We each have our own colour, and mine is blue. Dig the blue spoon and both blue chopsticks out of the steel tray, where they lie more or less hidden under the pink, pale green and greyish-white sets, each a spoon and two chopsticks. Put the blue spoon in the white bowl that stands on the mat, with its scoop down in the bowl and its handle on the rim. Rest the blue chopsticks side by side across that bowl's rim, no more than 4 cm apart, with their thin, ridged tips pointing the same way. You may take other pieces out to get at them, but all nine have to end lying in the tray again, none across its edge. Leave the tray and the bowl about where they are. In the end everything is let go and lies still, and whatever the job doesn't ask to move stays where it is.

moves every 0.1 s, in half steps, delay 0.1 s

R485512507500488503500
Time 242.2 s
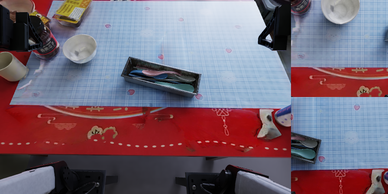C564 R567561309504585552600494502092 L435560314504588547600498494092

R471524516499474506500
R441554532498448510500
R415576548497426515500
R396596556494408521460
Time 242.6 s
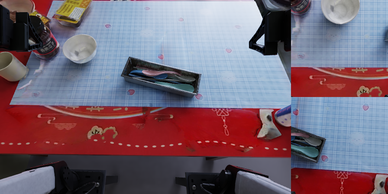C564 R563566312495586550599496516092 L435560314504588547600498494092

R389602560495400525460
R384588566502394524460
R382572570509392524474
R381574566509392526486
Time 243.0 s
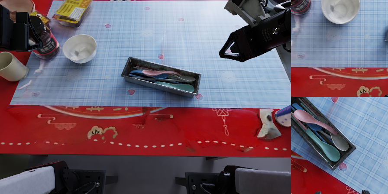C564 R549585321465588533580510559036 L435560314504588547600498494092

R384576563508392529500
R386578562510394531500
R387578561510394531500
R405570554513412528500
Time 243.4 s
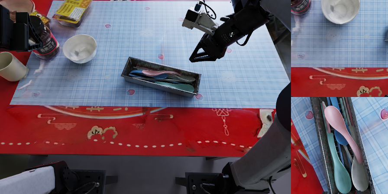C564 R534602330444583501537523590028 L435560314504588547600498494092

R423564548516430526500
R451552522512460521500
R469546507507480515500
R484526500503492510500
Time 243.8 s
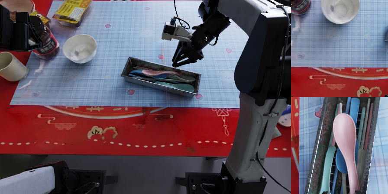C564 R524616336440578482503525597028 L435560314504588547600498494092

R492518496501496507500
R492510499499498506500
R492508499499500506500
R491506502499500506500
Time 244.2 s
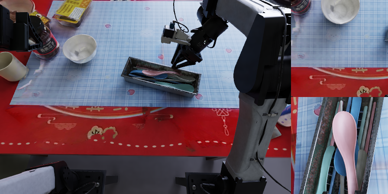C564 R524618335440577481501524597028 L435560314504588547600498494092

R493504501499500506500
R491502502499500506500
R491504502499500506500
R491502502499500506500
R491502502499500506500
R491504502499500506500
R491504502499500506500
R491502502499500506500
R491504502499500506500
R491502502499500506500
R490496510506498488500
R487490519511494473500
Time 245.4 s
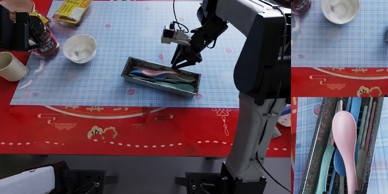C564 R524618335440578481501524597028 L435560314504588547600498494092

R475496517514488442500
R466504512514484416500
R473520504509486413500
R486534509508492418500
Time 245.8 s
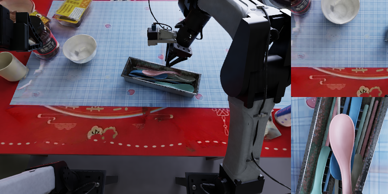C564 R518617336465592483495516598028 L435560314504588547600498494092

R510544515507500435500
R522542518506504451500
R521524516506506469500
R516508513505506483500
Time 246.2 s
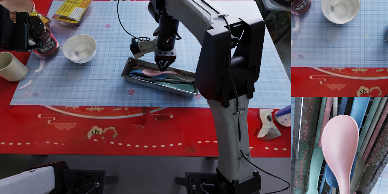C564 R516623336496599484494516599028 L435560314504588547600498494092

R505510503501504492500
R502518496495502497500
R501518494
R499516493
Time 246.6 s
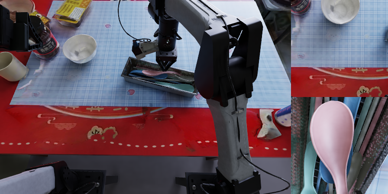C564 R517623337500599484496516599028 L435560314504588547600498494092

R499514496
R499512496
R499512496
R499512496
R499512496
R499512496
R499512496
R499512496
R499510496
R499504496
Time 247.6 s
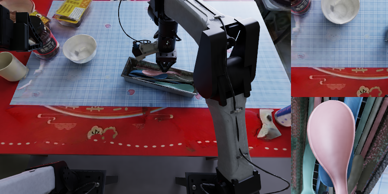C564 R518625337501598483496517598028 L435560314504588547600498494092

hold
hold
hold
hold
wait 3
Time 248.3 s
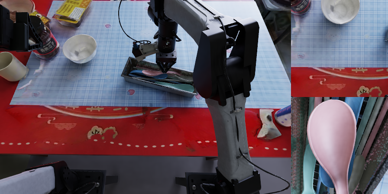C564 R518625336501598482497518598028 L435560314504588547600498494092

hold
R499508496499498498500
R501516494497496497500
R499520493495496497500
R499522496496496498500
R495512504498496501500
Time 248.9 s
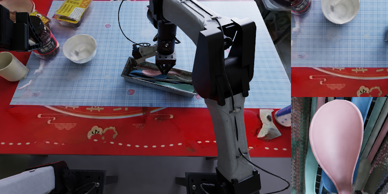C564 R518627335502598480497521598028 L435560314504588547600498494092

R490498510501498504500
R496502508501498504500
R501508504500500500500
R501508504
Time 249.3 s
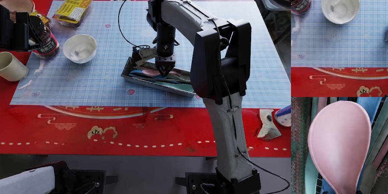C564 R517629334503597477497523597028 L435560314504588547600498494092

R501508504
R501508504
R501508504
R501508504
R501508504
R501508504
R501508504
R503508503
R503506500
R503506500
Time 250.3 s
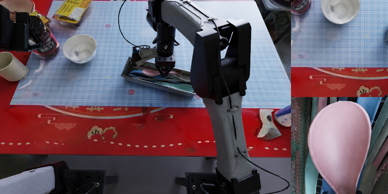C564 R517629334503597477497523597028 L435560314504588547600498494092

R503506500
R503504503
R503504503
R503502503
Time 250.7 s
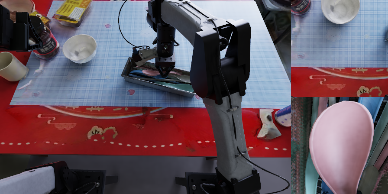C564 R518629334503597476497524597028 L435560314504588547600498494092

R503502503
R503502503
R503504503
R503504503
R503502503
R503502503
R503502503500500500473
R503504503500500500473
R501502504501500502483
R503502503501500502483
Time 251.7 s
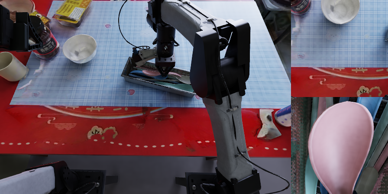C564 R518629334503597476497524597019 L435560314504588547600498494092

R503502503501500502483
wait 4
R500468503513500500490
R499434506527502499490
R521410504540504498490
R540384501552506497490
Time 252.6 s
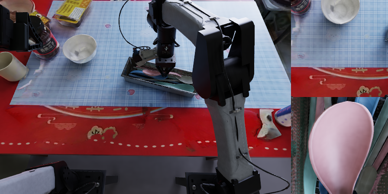C564 R518629334503598481497519598019 L435560314504588547600498494092

R586390489547506498490 L516510507500512500500
R626414480539506497490 L533520515498526501500
R659448471526508494490 L566546531497552503500
R670466468521508491490 L591568545495574504500
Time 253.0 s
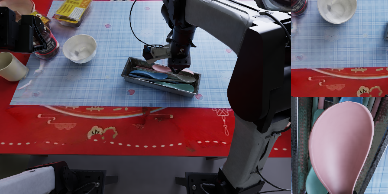C564 R530620330502600501502499600019 L438562315507588546599499488092

R660466465521506491490 L610588552491590505460
R654460467524502491490 L617594555489598506460
R648458470525502495490 L622580561495602507460
R645460469524500498490 L624566567502606506473
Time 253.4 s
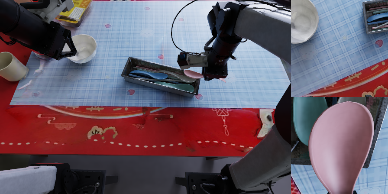C564 R557621324505600507511492599019 L455576323522591535585500447047

R609502476516496497490 L623568565502606506485
R573542482509492498490 L624568567504608505500
R528556487503490500490 L624570564503608503500
R508550494500490503490 L623574560500608503500
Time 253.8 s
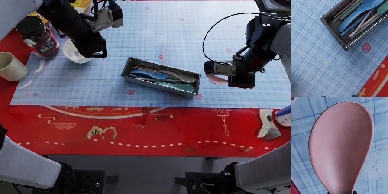C564 R576626320507599514514486598019 L474592331532594515547498412027

R500534500501494502490 L621574556498606501500
R500520503 L618574553500604500500
R501502504 L591570542497586503500
R502492506504500499490 L564566528494568508500
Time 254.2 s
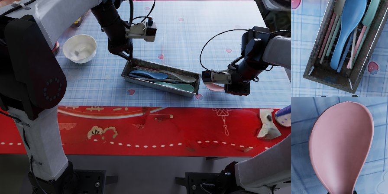C564 R577634319507599512512487598019 L491607338530595491498492400027

R503488507 L538550515494546508500
R502488506 L526538513497532505500
R502486506 L515518509500518503500
R502486506 L511506507503512500500
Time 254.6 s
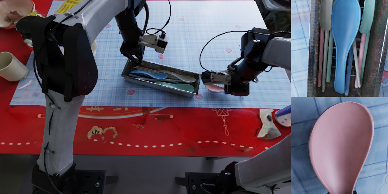C564 R577635318507599512512487598019 L497616339523595478476484404027

R503486507 L506510501500506500500
R503486507 L505518493494504499500
R503486507 L505518493
R503484507 L505518493
R503486507 L505516493
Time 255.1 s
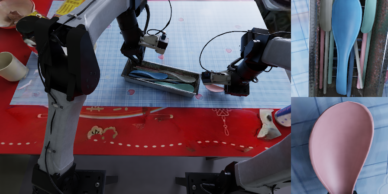C564 R576635318507599512512487598019 L497617339522595478475484405027

R503486507 L505516493
R503486507 L505516493
R503486507 L505516493
R503486507 L505516493
R503486507 L505516493
R503486507 L505514493
R503486507 L505516493
R502486506 L505516493
R502486506 L505516493
R501488507 L505516493
R502490506 L505514493
R502490506 L506512495
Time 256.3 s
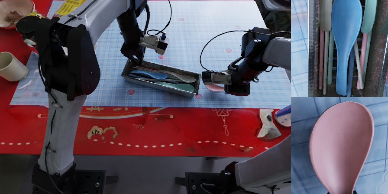C564 R577634318507599513512486598019 L497618339522595477474483405027

R502490506 L506508495
R499492506 L506502495
R501490507 L505500496
R499492506 L505500496
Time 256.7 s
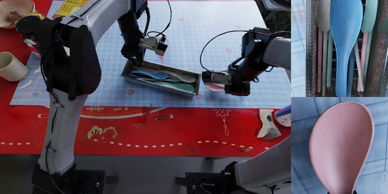C564 R577634319507599513512486598019 L497619339521595476474482405027

R499492506 L505500496
R499492506 L505500496
R499492506 L506500495
R499492506 L505500496
R499492506 L506500495
R501494504 L506500495
L505500496
L505500496
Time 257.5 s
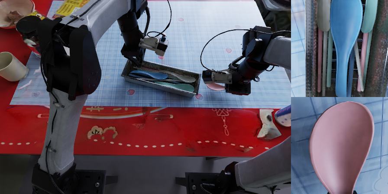C564 R577633319507599514512485598019 L497619339521595476474482405027

L505500496
L511492494503500497500
L514486491507498497500
L520496486507500497500
L524492485509500495500
L521488494512498496500
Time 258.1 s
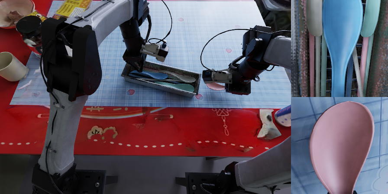C564 R577633319507599514512485598019 L498625336520595474473480406027

L513488500509496495500
L506500501506496498500
L503514500502496499500
L500504500
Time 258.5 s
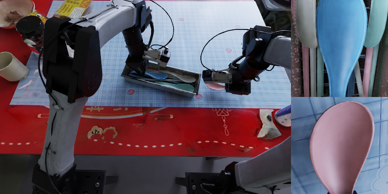C564 R577633319507599514512485598019 L499630335520595475473481406027

L500494503502498499500
L501490504
L501490504
L502490506
L502490506
L501490507
L502490506
L503490507
L502490506
L501490507
L502490506
L502490506
L502490506
L502490506
L502490506503498497473
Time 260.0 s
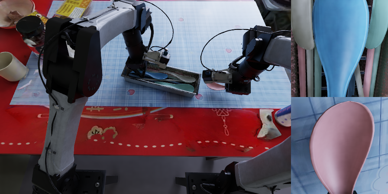C564 R577633319507599514512485598018 L499631335520595474473480406027

L502490506503498497473
L502490506503498497486
L501490504503498497487
L501490504503498497487
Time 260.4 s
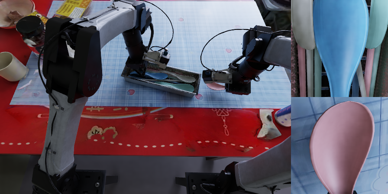C564 R577633319507599514512485598018 L499631335520595475473480406014

L501490504
L501490504
L501490504
L501490502
L503490503
L501490502
L500490503
L500490503
L501490502
L501490502
L501490502
L501490502
L501490502
L499464496504500499490
L498436491506500498490
L499402496522500495490
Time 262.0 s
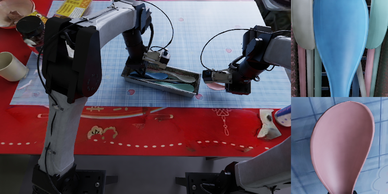C564 R577633319507599514512485598018 L499630335520595475473481406014

L498374501536498494490
L463374515540488496490
L426392524537478501490
L382438532525466508490
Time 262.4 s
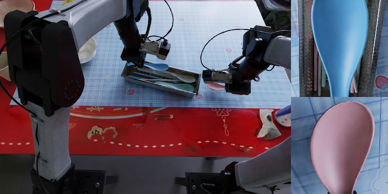C564 R577633319507599514512485598018 L498614334525596491474497403014

L343472545516456513490
L329488549513450516490
L332488547513450516490
L337484553514452514490
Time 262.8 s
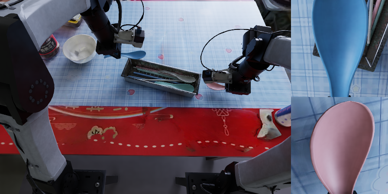C564 R577633319507599514512485598018 L476610341521598504497505400014

L339482562514454514490
L336480561514452514490
L334478563515452516490
L338492554509454521490
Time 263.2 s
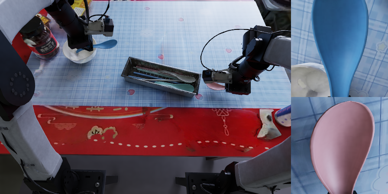C564 R577633319507599514512485598018 L451608350514598515522512403014

L340508545500454526490
L390528530487468547490
L433544516473480568490
L465544511473490566490
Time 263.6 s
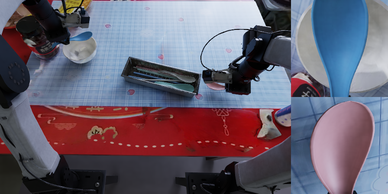C564 R577633319507599514512485598018 L430610357496599516539516410014

L480534514482494554490
L475524505491494536490
L474518500496494524490
L481526495494496512490
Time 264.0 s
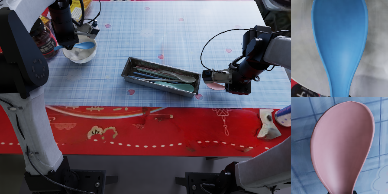C564 R577633319507599514512485598018 L430617358475597505537515408014

L487536493491498508490
L489528496492500506490
L489522499494500505490
L489522499494500505514
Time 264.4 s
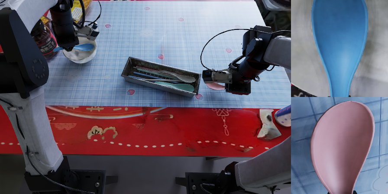C564 R577633319507599514512485598018 L429619357473596504537514408014

L492522499494500505512
L492522499494500505509
L492522499494500505500
L492522499494500505500
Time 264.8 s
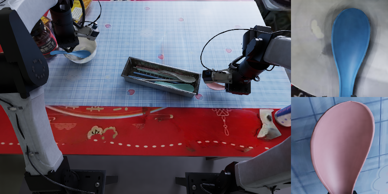C564 R577633319507599514512485598018 L429619357473596504537515408025

L493522498494500505500
L493522498494500505500
L493518498495500507500
L493512501497500505500
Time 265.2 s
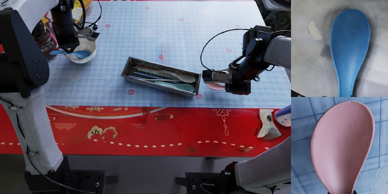C564 R577633319507599514512485598018 L429620357473596504537514408025

L492512499497500505500
L492512499497500505500
L493512498495500504500
L493510498495500504500
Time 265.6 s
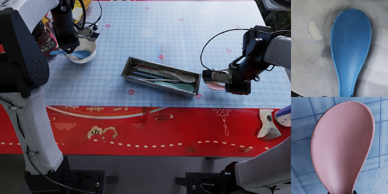C564 R577633319507599514512485598018 L429621357473596504537514408025

L493510498495500504500
L494510499495500504500
L494510499495500504500
L494510499497500505500
L494508499497500505500
L492508499497500505500
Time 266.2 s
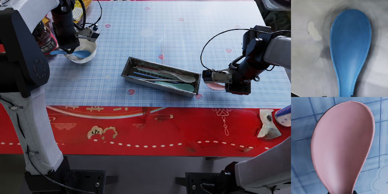C564 R577633319507599514512485598018 L429621357473596503537514408025

L492508499
L492508499
L494508499
L493508498
L497458505507502499500
L502410512516504495500
L522378508520508486500
L540354508523512481500
L585394487517516473500
L622448473510518471500
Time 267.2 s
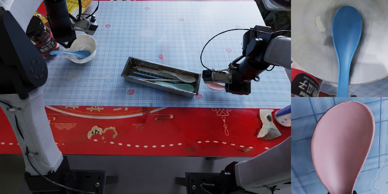C564 R577633319507599514512485598018 L432610356478597506536514408025

L654488455500524469488
L667504452496526467488
L663498453498524466494
L657486455501522463500
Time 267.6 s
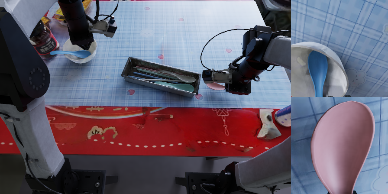C564 R577633319507599514512485598018 L454609348493600506524507403014

L657480455501522463500
L657482452501522463500
L659484451499522464500
L659486448497522464500
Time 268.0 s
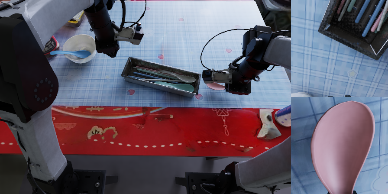C564 R577633319507599514512485598018 L478610340509600504511503401014

L658500447492522465500
L655516446488522466500
L639530452487518472500
L621546458487514474500
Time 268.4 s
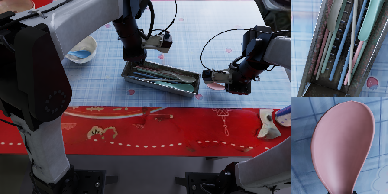C564 R577633319507599514512485598018 L502610333525597500497501400014

L583568469486508486500
L552576476487502493500
L530568483490500498500
L521556488492498499500
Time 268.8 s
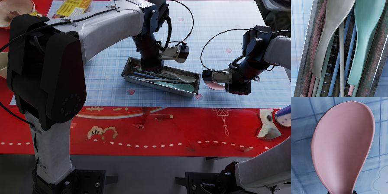C564 R577633319507599514512485598018 L515619329533594496492499400014

L512534493494500499500
L506520495
L503512495
L505510496
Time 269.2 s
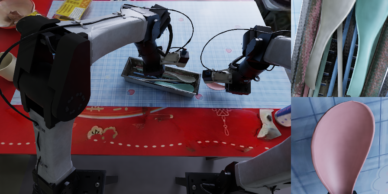C564 R577633319507599514512485598018 L516623329532595495492498400014

L505510496
L505510496
L505510496
L505510496
L505510496
L505510496
L505510496
L503506497
hold
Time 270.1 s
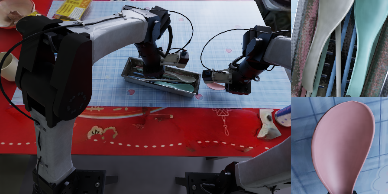C564 R577633319507599514512485598018 L516624328532594494492496400014

hold
hold
L508510501
L513522500500498500500
L514530499
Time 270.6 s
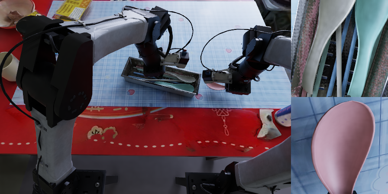C564 R577633319507599514512485598018 L516625329533594494492497400014

L513532494
L511528494
L506522495
L502514496
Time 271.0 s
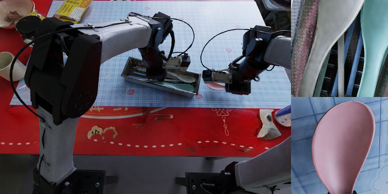C564 R577633319507599514512485598018 L518629329533594494493496400014

L500508497
L499504498
L499504498
L500504497
L499504498
L499504498
L500504497
L499504498
L499504498
L499504498
L500504497
L499504498
L499504498
L500504497
L500502500501500502486
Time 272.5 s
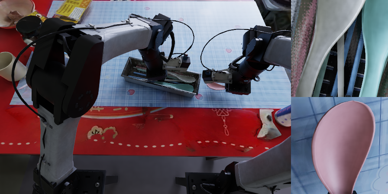C564 R577633319507599514512485598018 L518630329533594494493496400014

L500500500500500500486
hold
hold
hold
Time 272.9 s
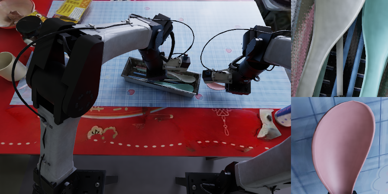C564 R577633319507599514512485598018 L518630329533594494493496400003

hold
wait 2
L503480510505506509498
L508458519508510519498
L493448529514514527498
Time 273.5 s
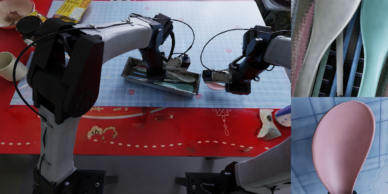C564 R577633319507599514512485598018 L518630328531595492493494400003

L479446538520520528498
L447452533523518522498
L428460532525518515498
L428464522520516512498
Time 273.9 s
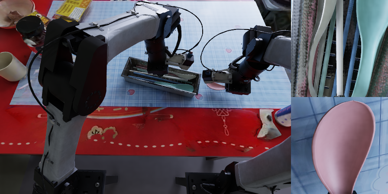C564 R577633319507599514512485598018 L516626329519598493485496401003

L433452526521512506498
L456448528520508502498
L474454521517506502498
L486476511510504500498
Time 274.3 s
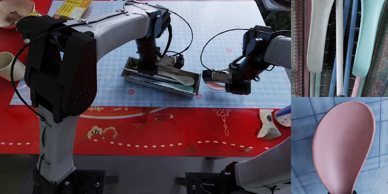C564 R577633319507599514512485598018 L508626330515599495480498402003

L489494506504502502498
L489490506
L491486508
L492486509
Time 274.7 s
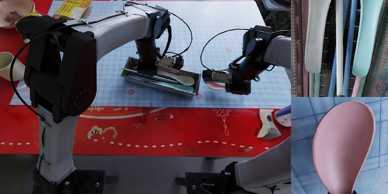C564 R577633319507599514512485598018 L508626330514599495479498402003

L491486508
L492486509
L492486509
L492486509
L492486509
L492486509
L492486509
L494486508
L494486508
L495486507
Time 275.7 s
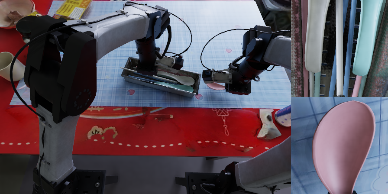C564 R577633319507599514512485598018 L508626330514599495478498402003

L497486505
L497486505
L497486505
L497486505
L497486505
L497486505
L498486504
L501488504
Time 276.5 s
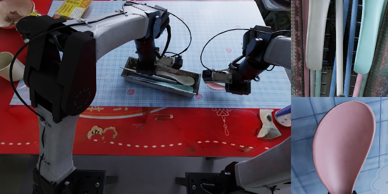C564 R577633319507599514512485598018 L507626330513599496479499402003

L501488504
L503488503
L501488502
L499466506511506486498
L496446508520514474498
L521438516522522461498
L550444521523528455498
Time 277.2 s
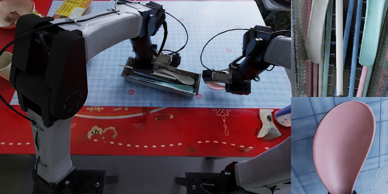C564 R577633319507599514512485598018 L506622333520598503476508403003

L577498509511526463498
L588548491499522473498
L566568483488514476498
L545586476481508480498
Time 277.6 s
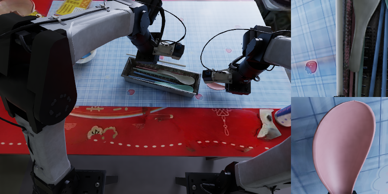C564 R577633319507599514512485598018 L513617339539591515471528408003

L527584470479506486498
L524568470481504492498
L518550475486504496498
L512544480489504499498
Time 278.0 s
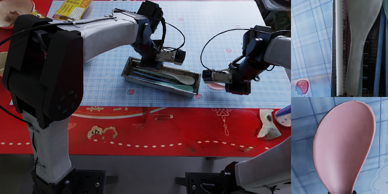C564 R577633319507599514512485598018 L516623338545589511470526408003

L510544481489504499498
L509542480488504502498
L511542478487504500498
L512542480489504499498
L512542480490502500498
L511542478487504500498
L509544480488502502498
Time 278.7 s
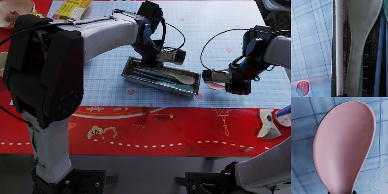C564 R577633319507599514512485598018 L517623338546588511470527408003

L509542480488502502498
L509542480488502502498
L509542480488502502498
L509542480488502502498
L508542481488502502498
L506542482488502502498
L506542482488502502498
L505542483488502502498
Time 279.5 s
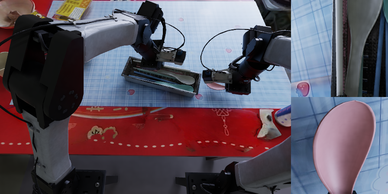C564 R577633319507599514512485598018 L517623338546588511470527409003

L503542482490502503498
L502542483490502503498
L502542483490502503498
L502542483490502503498
L502540483490502503498
L502542483490500503498
L502542483490500503498
L500542484490500503498
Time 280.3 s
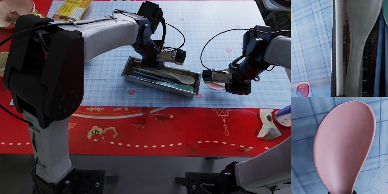C564 R577633319507599514512485598018 L517623338547588510470527409003

L500500500500500500498
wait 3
L501500494
L497498490
L494496487
L494496487
L496496488
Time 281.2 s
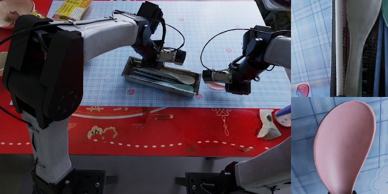C564 R577633319507599514512485598018 L517623337547588510470527409003

L498492494
L500484497
L500484500
L500482500
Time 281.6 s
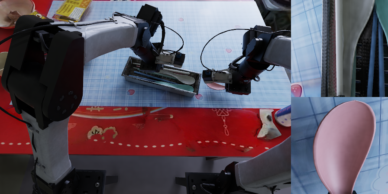C564 R577633319507599514512485598018 L516625336547588509470525408003

L501482502
L501482502
L501482502
L501482502
L501482502
L501482502
L501482502
L500484500
L500484500
L500490500
L500496500
hold
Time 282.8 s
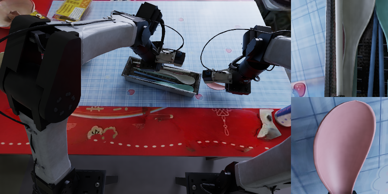C564 R577633319507599514512485598018 L516623336547588510470527408003

hold
R500500500500500500504 L503506500
L506516498500498500498
L507524499
R500500500500500500490 L509530498
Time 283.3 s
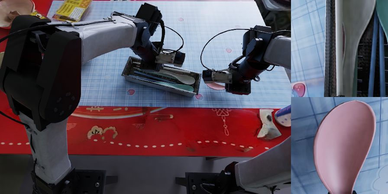C564 R577633319507599514512485598018 L516624336547587510470527409003

L509530498
R500500500500500500504 L507534497
L506530498
L505528496
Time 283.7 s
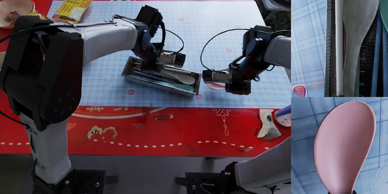C564 R577633319507599514512485598018 L517625337548587512470529409003

R500500500500500500490 L505528496
L505528496
R500500500500500500504 L505528496495502504514
L505528496495502504507
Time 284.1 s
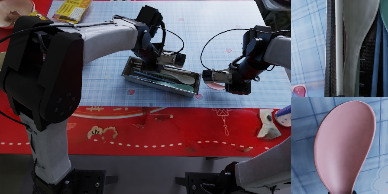C564 R577633319507599514512485598018 L517625337548587512471529409004

L503526497
R500500500500500500490 L502526499
L502526499
R500500500500500500504 L502526499
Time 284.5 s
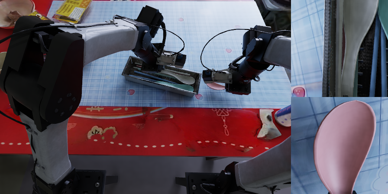C564 R577633319507599514512485598018 L518625336548587512470529409009

L502526499
L502526499
L502522499
R500500500500500500490 L501510502
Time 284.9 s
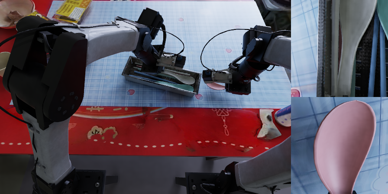C564 R577633319507599514512485598018 L518627336547588510470527409009

L503500503
R500500500500500500504 L503498503
L503498503
L503498503
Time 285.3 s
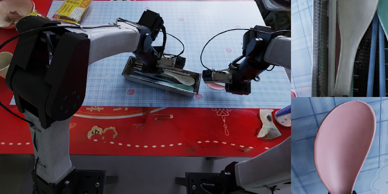C564 R577633319507599514512485598018 L518628336547588510470526408009

L503498503
L503498503
R500500500500500500490 L503498503
R500500500500500500504 L503498503
L501498504
L501498504
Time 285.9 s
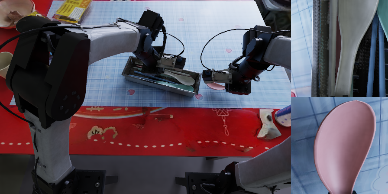C564 R577633319507599514512485598018 L518628336547588510470526408009

L501498504
R500500500500500500490 L497458513504500499500
L492418519508498501500
R500500500500500500504 L477430513499498508500
L464454506491500515500
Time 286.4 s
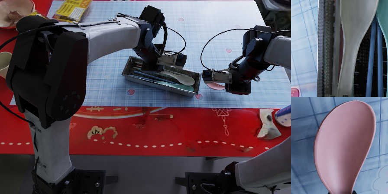C564 R577633319507599514512485598018 L517625336544589508469523408009

L448470499485502520519
L435486499481502524519
L429502501479500525509
L433510506482500522500
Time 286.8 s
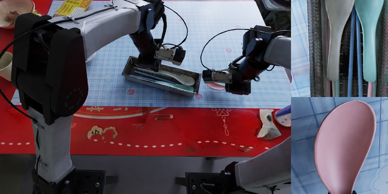C564 R577633319507599514512485598018 L511619333533594496466508406027

L456526500487500516500
L475540492492500509500
L485538491494498505500
L488536489494498505500
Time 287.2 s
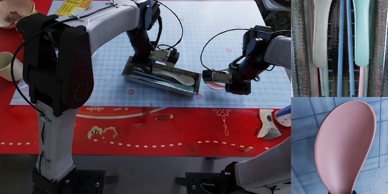C564 R577633319507599514512485598018 L506623333526596489466498406027

L490526490494498502500
L488518489493498501500
L488514489494498499500
L490512490494498499500
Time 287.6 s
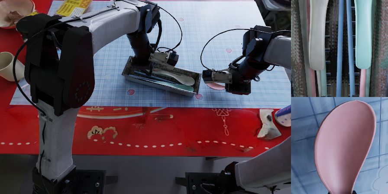C564 R577633319507599514512485598018 L506625333525596489466498406027

L490510490494498499500
L491508489
L491508489
L491508489
L492506491
L492506491
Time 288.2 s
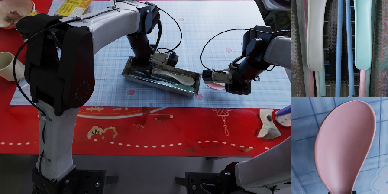C564 R577633319507599514512485598018 L506626332525596488466497406027

L494504492
L493502495
L493502495
L495500497
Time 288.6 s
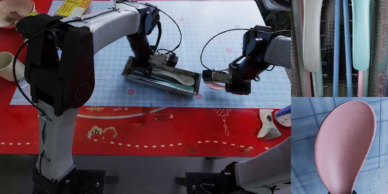C564 R577633319507599514512485598018 L506627332525596488466497406027

L495500497
L493500495
L495502497
L495502497
L493502495
L493502495
L493502495
L500492497502498499500
L504482499507496497500
L504488499507496497500
L502490496505496496500
L501502494500496500500
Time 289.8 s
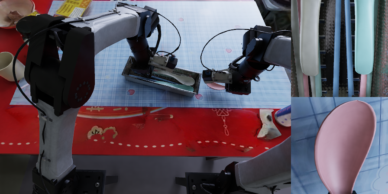C564 R577633319507599514512485598018 L506629332525596488466497406027

L502516493497498503500
L503518495
L502520493
L501520492
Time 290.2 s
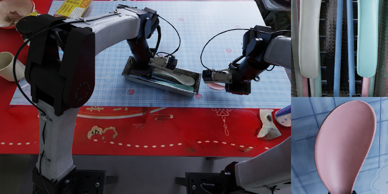C564 R577633319507599514512485598017 L506630332525596489467498406027

L498516491497500503500
L498512491
L498512491
L498512491
L498512491
L498512491
L498512491
L498512491
L498512491
L498512491
L498512491
L498512491
L498512491
L498512491
L498510491
L498510491
L498510491
L498510491
L498510491497500503483
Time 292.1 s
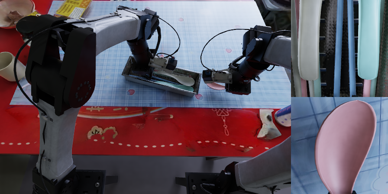C564 R577633319507599514512485598017 L506631332525596489467498406027

L498510491497500503483
L498512494497500503491
L496512495
L496512495
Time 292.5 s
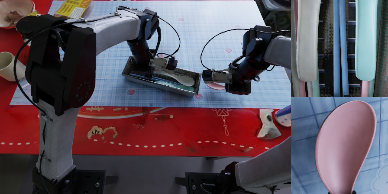C564 R577633319507599514512485598017 L506631332526596488467497406011

L496512495
L503470510507500499500
L509430524516500495500
L509428524515500493513
L510428525515500493513
L506450513512500496507
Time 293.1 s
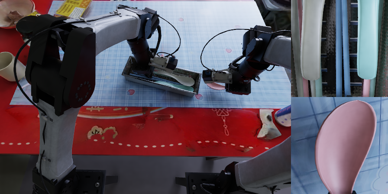C564 R577633319507599514512485598017 L506630332526596489467498406020

L502470506507500497500
L502494499503498500500
L501516494498498501500
L503514495
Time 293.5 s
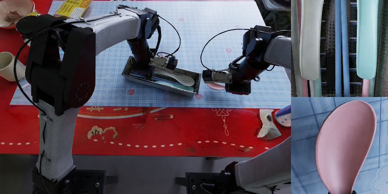C564 R577633319507599514512485598017 L506631332526596489467498406023

L503514495
L502508499
L500504500
L499504498
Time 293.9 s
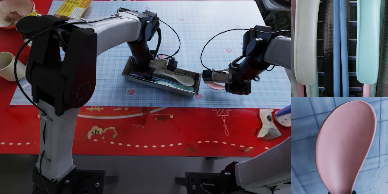C564 R577633319507599514512485598017 L506632332526596489467498406023

L499504498
L499504498
L499504498
L499504498
L499504498
L499504498
L499504498
L499504498
L499504498
L499504498
L499504498
L499504498
L500502500500500500484
L500500500500500500484
L499502498500500500493
hold
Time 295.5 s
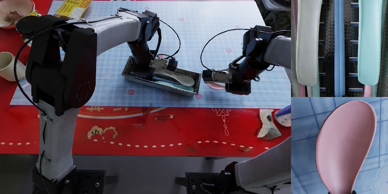C564 R577633319507599514512485598017 L507632332527596489467498405008

hold
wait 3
L505476506505500509500
L511452514508498516500
L514432517511498527500
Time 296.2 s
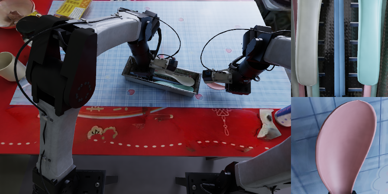C564 R577633319507599514512485598017 L507632331524596488467497405008

L513420523517500530500
L477426532520502522500
L442436537523504512500
L419446537519504508500
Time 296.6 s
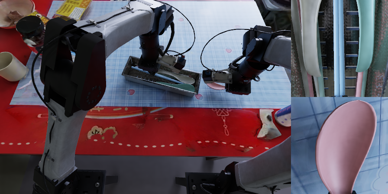C564 R577633319507599514512485598017 L508626331510599491466495406008

L407442537518504503500
R502460512507500499500 L412412528520494486500
R505422525515500496500 L422392509519484472500
R504392527517500496500 L416380504516464466500
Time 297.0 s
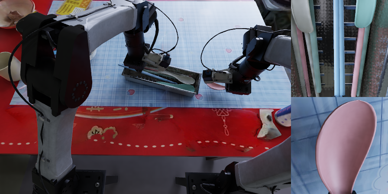C564 R577631319507599514512485598017 L494624334508599493470496405008

R501380523516502497500 L409380509517448463500
R460424520504502499500 L391404524513422469500
R421466526497502500500 L374426533508406475500
R383494531 L364426549510394481500
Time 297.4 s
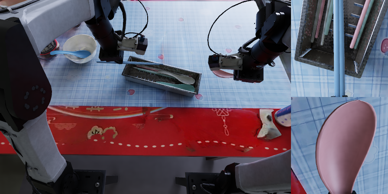C564 R574615322508598519510480597017 L478613337521598503499504400008

R370506534496504501500 L357416559515388483500
R369512532496508501500 L356430555510386487500
R370512531496512501500 L351444552504384489500
R369510532497512500500 L355446551505388491500
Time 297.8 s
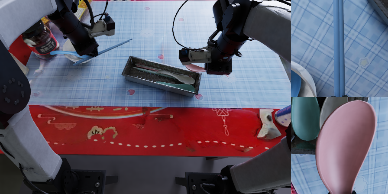C564 R551614327505598518505482598017 L456609347521597514554501416008

R367510533497512500500 L360458547502392490500
R367510533497512500500 L402498531499420493500
R369512532497512500500 L438530522499446496500
R373514531499512498500 L475534517502472499500
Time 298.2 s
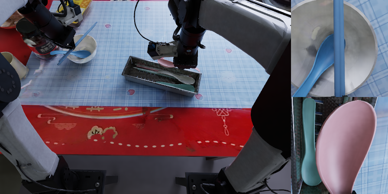C564 R528614332504599516505484599017 L436609356515596523588498452008

R377518530499512498500 L495532507497486500500
R414548518497510497500 L495512504500492500500
R448576506493510495500 L494494505503496500500
R479578499492510494500 L493484503
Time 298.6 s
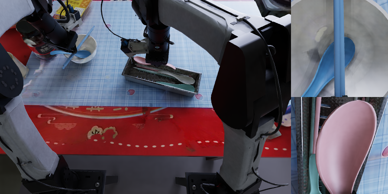C564 R509616335503599514506485599017 L435616357515596522591496459008

R490570500495508494500 L494482505
R495552497496504495500 L494482505
R497540493495500497500 L494484505
R498534491495500497500 L494482505
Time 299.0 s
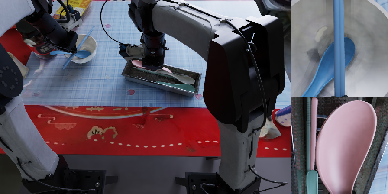C564 R507622336504599514509486599017 L435616357515596522591496459008

R498534491495500497500 L494482505
R498532491493500495500 L494484505
R498530494496500495500 L494484505
R498530494496500495500 L493482503
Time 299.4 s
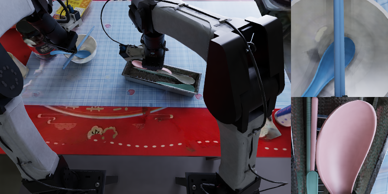C564 R508623336504599514509486599017 L435616357515596522591495459008

R498528494496500495500 L493482503
R497530493496500495500 L494482505
R498530494496500495500 L494484505
R497530493495500497500 L494484505
R497530493495500497500 L494482505
R497528493495500497500 L493484503
R498528491495500494500 L493484503
R499530493495500494500 L494482505
R497538493497502497500 L494484505
R494548492500502497500 L494486508
R494558489496502495500 L494486508
R494558489494502492500 L494488508
R494556492494502492500 L494490508
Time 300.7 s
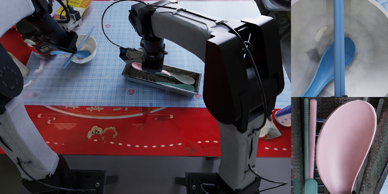C564 R507626336503599515509485599017 L435616357515596522591495459008

R497560493494502492500 L494490508
R498556491495502494500 L495488507
R501552492495502494500 L494488505
R501546489495502494500 L494488505
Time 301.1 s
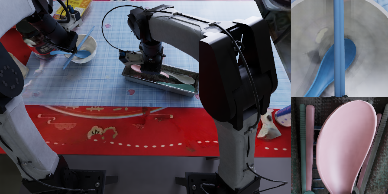C564 R506630336503599514509486599017 L435616358514596522591496459008

R500542487493500495500 L494488505
R500538487493500495500 L494486505503500500512
R500536490493500495500 L494486505503500500512
R500536490493500495500 L494486505503500500507
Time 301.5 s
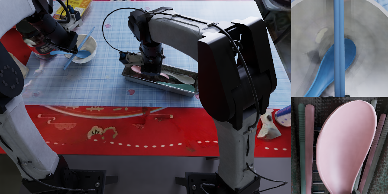C564 R506631336504599514509486599017 L435616358514596522591496460016

R500534490493500495500 L494484505
R500532490495500497500 L494484505
R500532490496500495500 L497484505
R501532492496500495500 L499484506
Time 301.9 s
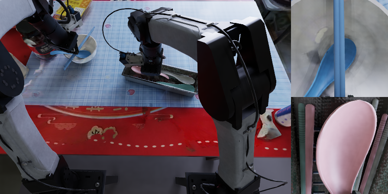C564 R506632336504599514509486599017 L435617358515596522591495460019

R501530492495500494500 L499484506
R500530490496500495500 L498484507
R500530490496500495500 L498484507
R500530490495500497500 L498486507
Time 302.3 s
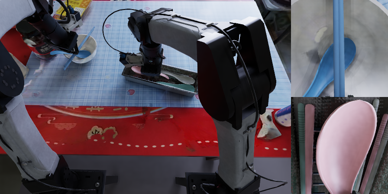C564 R506632336504599514509486599017 L435616357515597522591495460019

R500528490495500497500 L498488507
R498528491495500497500 L498488507
R501528492496500495500 L498488507
R501528492496500495500 L498488507
R501528492496500495500 L498488507
R500528490496500495500 L498490504
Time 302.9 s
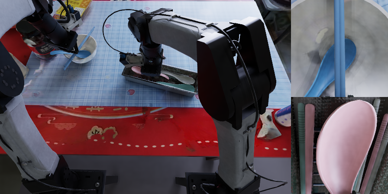C564 R506632336504599514509486599017 L435616358514596522591496460019

R501528492496500495500 L498492501
R500528490496500495500 L500494500
R498528491495500497500 L500494500
R498528491495500497500 L498494501
R498528491496500495500 L498494501
R499528493496500495500 L498494501
R501528492496500495500 L500494500
R498528491496500495500 L500494500
R500528490495500497500 L500496500
R498528491495500497500 L498496501
R498528491496500495500 L498494501
R499532493496500495500 L498452507508500501500
R501538492496500495500 L496408511515500503500
R500542490496500495500 L497380505517500502500
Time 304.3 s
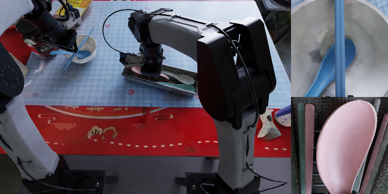C564 R506632336504599514509486599017 L435613358514596522591496459019

R501546489493500495500 L497366497517498499500
R501542489493500495500 L498384450529492494540
R500540490493500495500 L496408410541486490540
R501536489493500495514 L494424363546480483519
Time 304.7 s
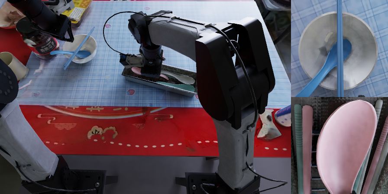C564 R506634336504599514509486599017 L435598355515594532592499460049

R501534489495500494511 L497434350549478481500
R496502501502500499506 L501448362545480479500
R489472512507500502500 L506460374540484480500
R488458510507500502500 L508476411530490483500
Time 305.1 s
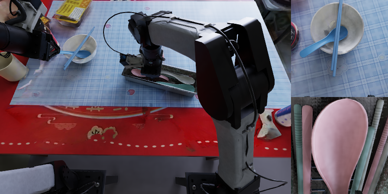C564 R506634336504599514509486599028 L432584331515580559596504471059

R488446510507500502500 L509490438521494485500
R491420505507500502500 L510502471511498488500
R494396502508500504500 L507510484502498490500
R505386483511500507500 L503522495497500493500
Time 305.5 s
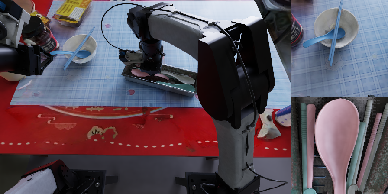C564 R506627336505599512508487599028 L432580322516571568597502475059

R517390460512502511500 L499534498491500495500
R535398435521502519533 L499534498492498496500
R547410412526500525533 L500528497495498497500
R553416403527500530515 L501520494
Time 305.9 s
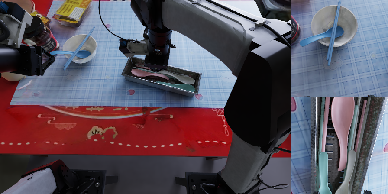C564 R510610329498598521510479597053 L432582323517573567597500475059

R557416402527502530500 L501518494
R550430413523500528500 L502518493
R542442422520500525500 L502518493
R527468442512498518500 L499518493
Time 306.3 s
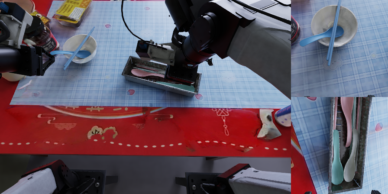C564 R520594313484591538516464592060 L432582323517573567597500475059

R516486456504498512500 L501516494
R505504478498498507500 L501516494
R501514489 L501516494
R499528498492500499500 L501516494
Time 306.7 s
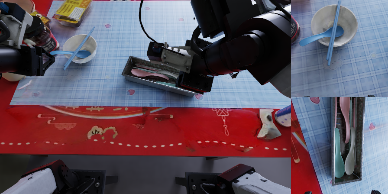C564 R524589307478587544519460590060 L432582323517573567597500475059

R497536505491502495500 L501516494
R497534505492502496500 L501512494
R498530504492502496500 L501506494
R498522504495502497500
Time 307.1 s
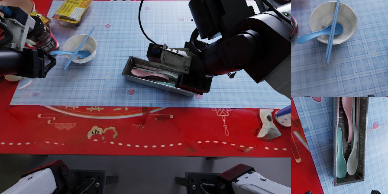C564 R523590307479588542518462591060 L432585322518573566597499475059

R497520503
R498520504
R500518503
R500518503 L499496498
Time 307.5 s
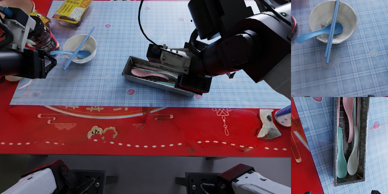C564 R523591307479588541518462591060 L432585322518574565597499475059

R500518503
R501518504
R501518504
R500518503
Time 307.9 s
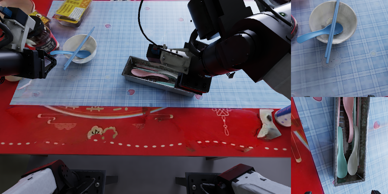C564 R523591307479589541518462591060 L432585322518573566597499475059

R500516503
R500514503
R500514503
R500514503
R500514503
R500514503
R500514503
R500512503
R500508500
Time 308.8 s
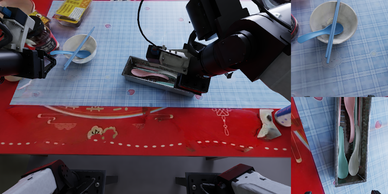C564 R523592308479589540518463591060 L432585322517573566597499475059

hold
hold
hold
hold
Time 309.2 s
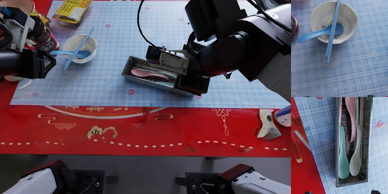C564 R523593307480590540519464591060 L432585322517573566597499475059

hold
hold
hold
hold
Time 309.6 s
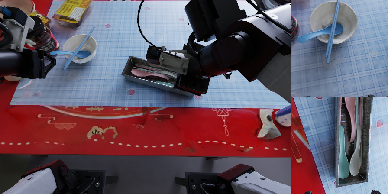C564 R523593308480590540519464591060 L432585322517573566597499475059

hold
hold
hold
hold
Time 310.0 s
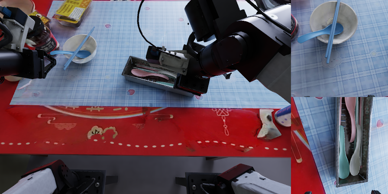C564 R523593308480590540519464591060 L432585322517573566597499475059

hold
hold
hold
hold
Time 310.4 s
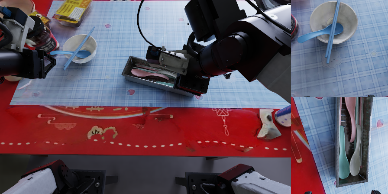C564 R523593308480590540519464591060 L432585322517573566597499475059

done
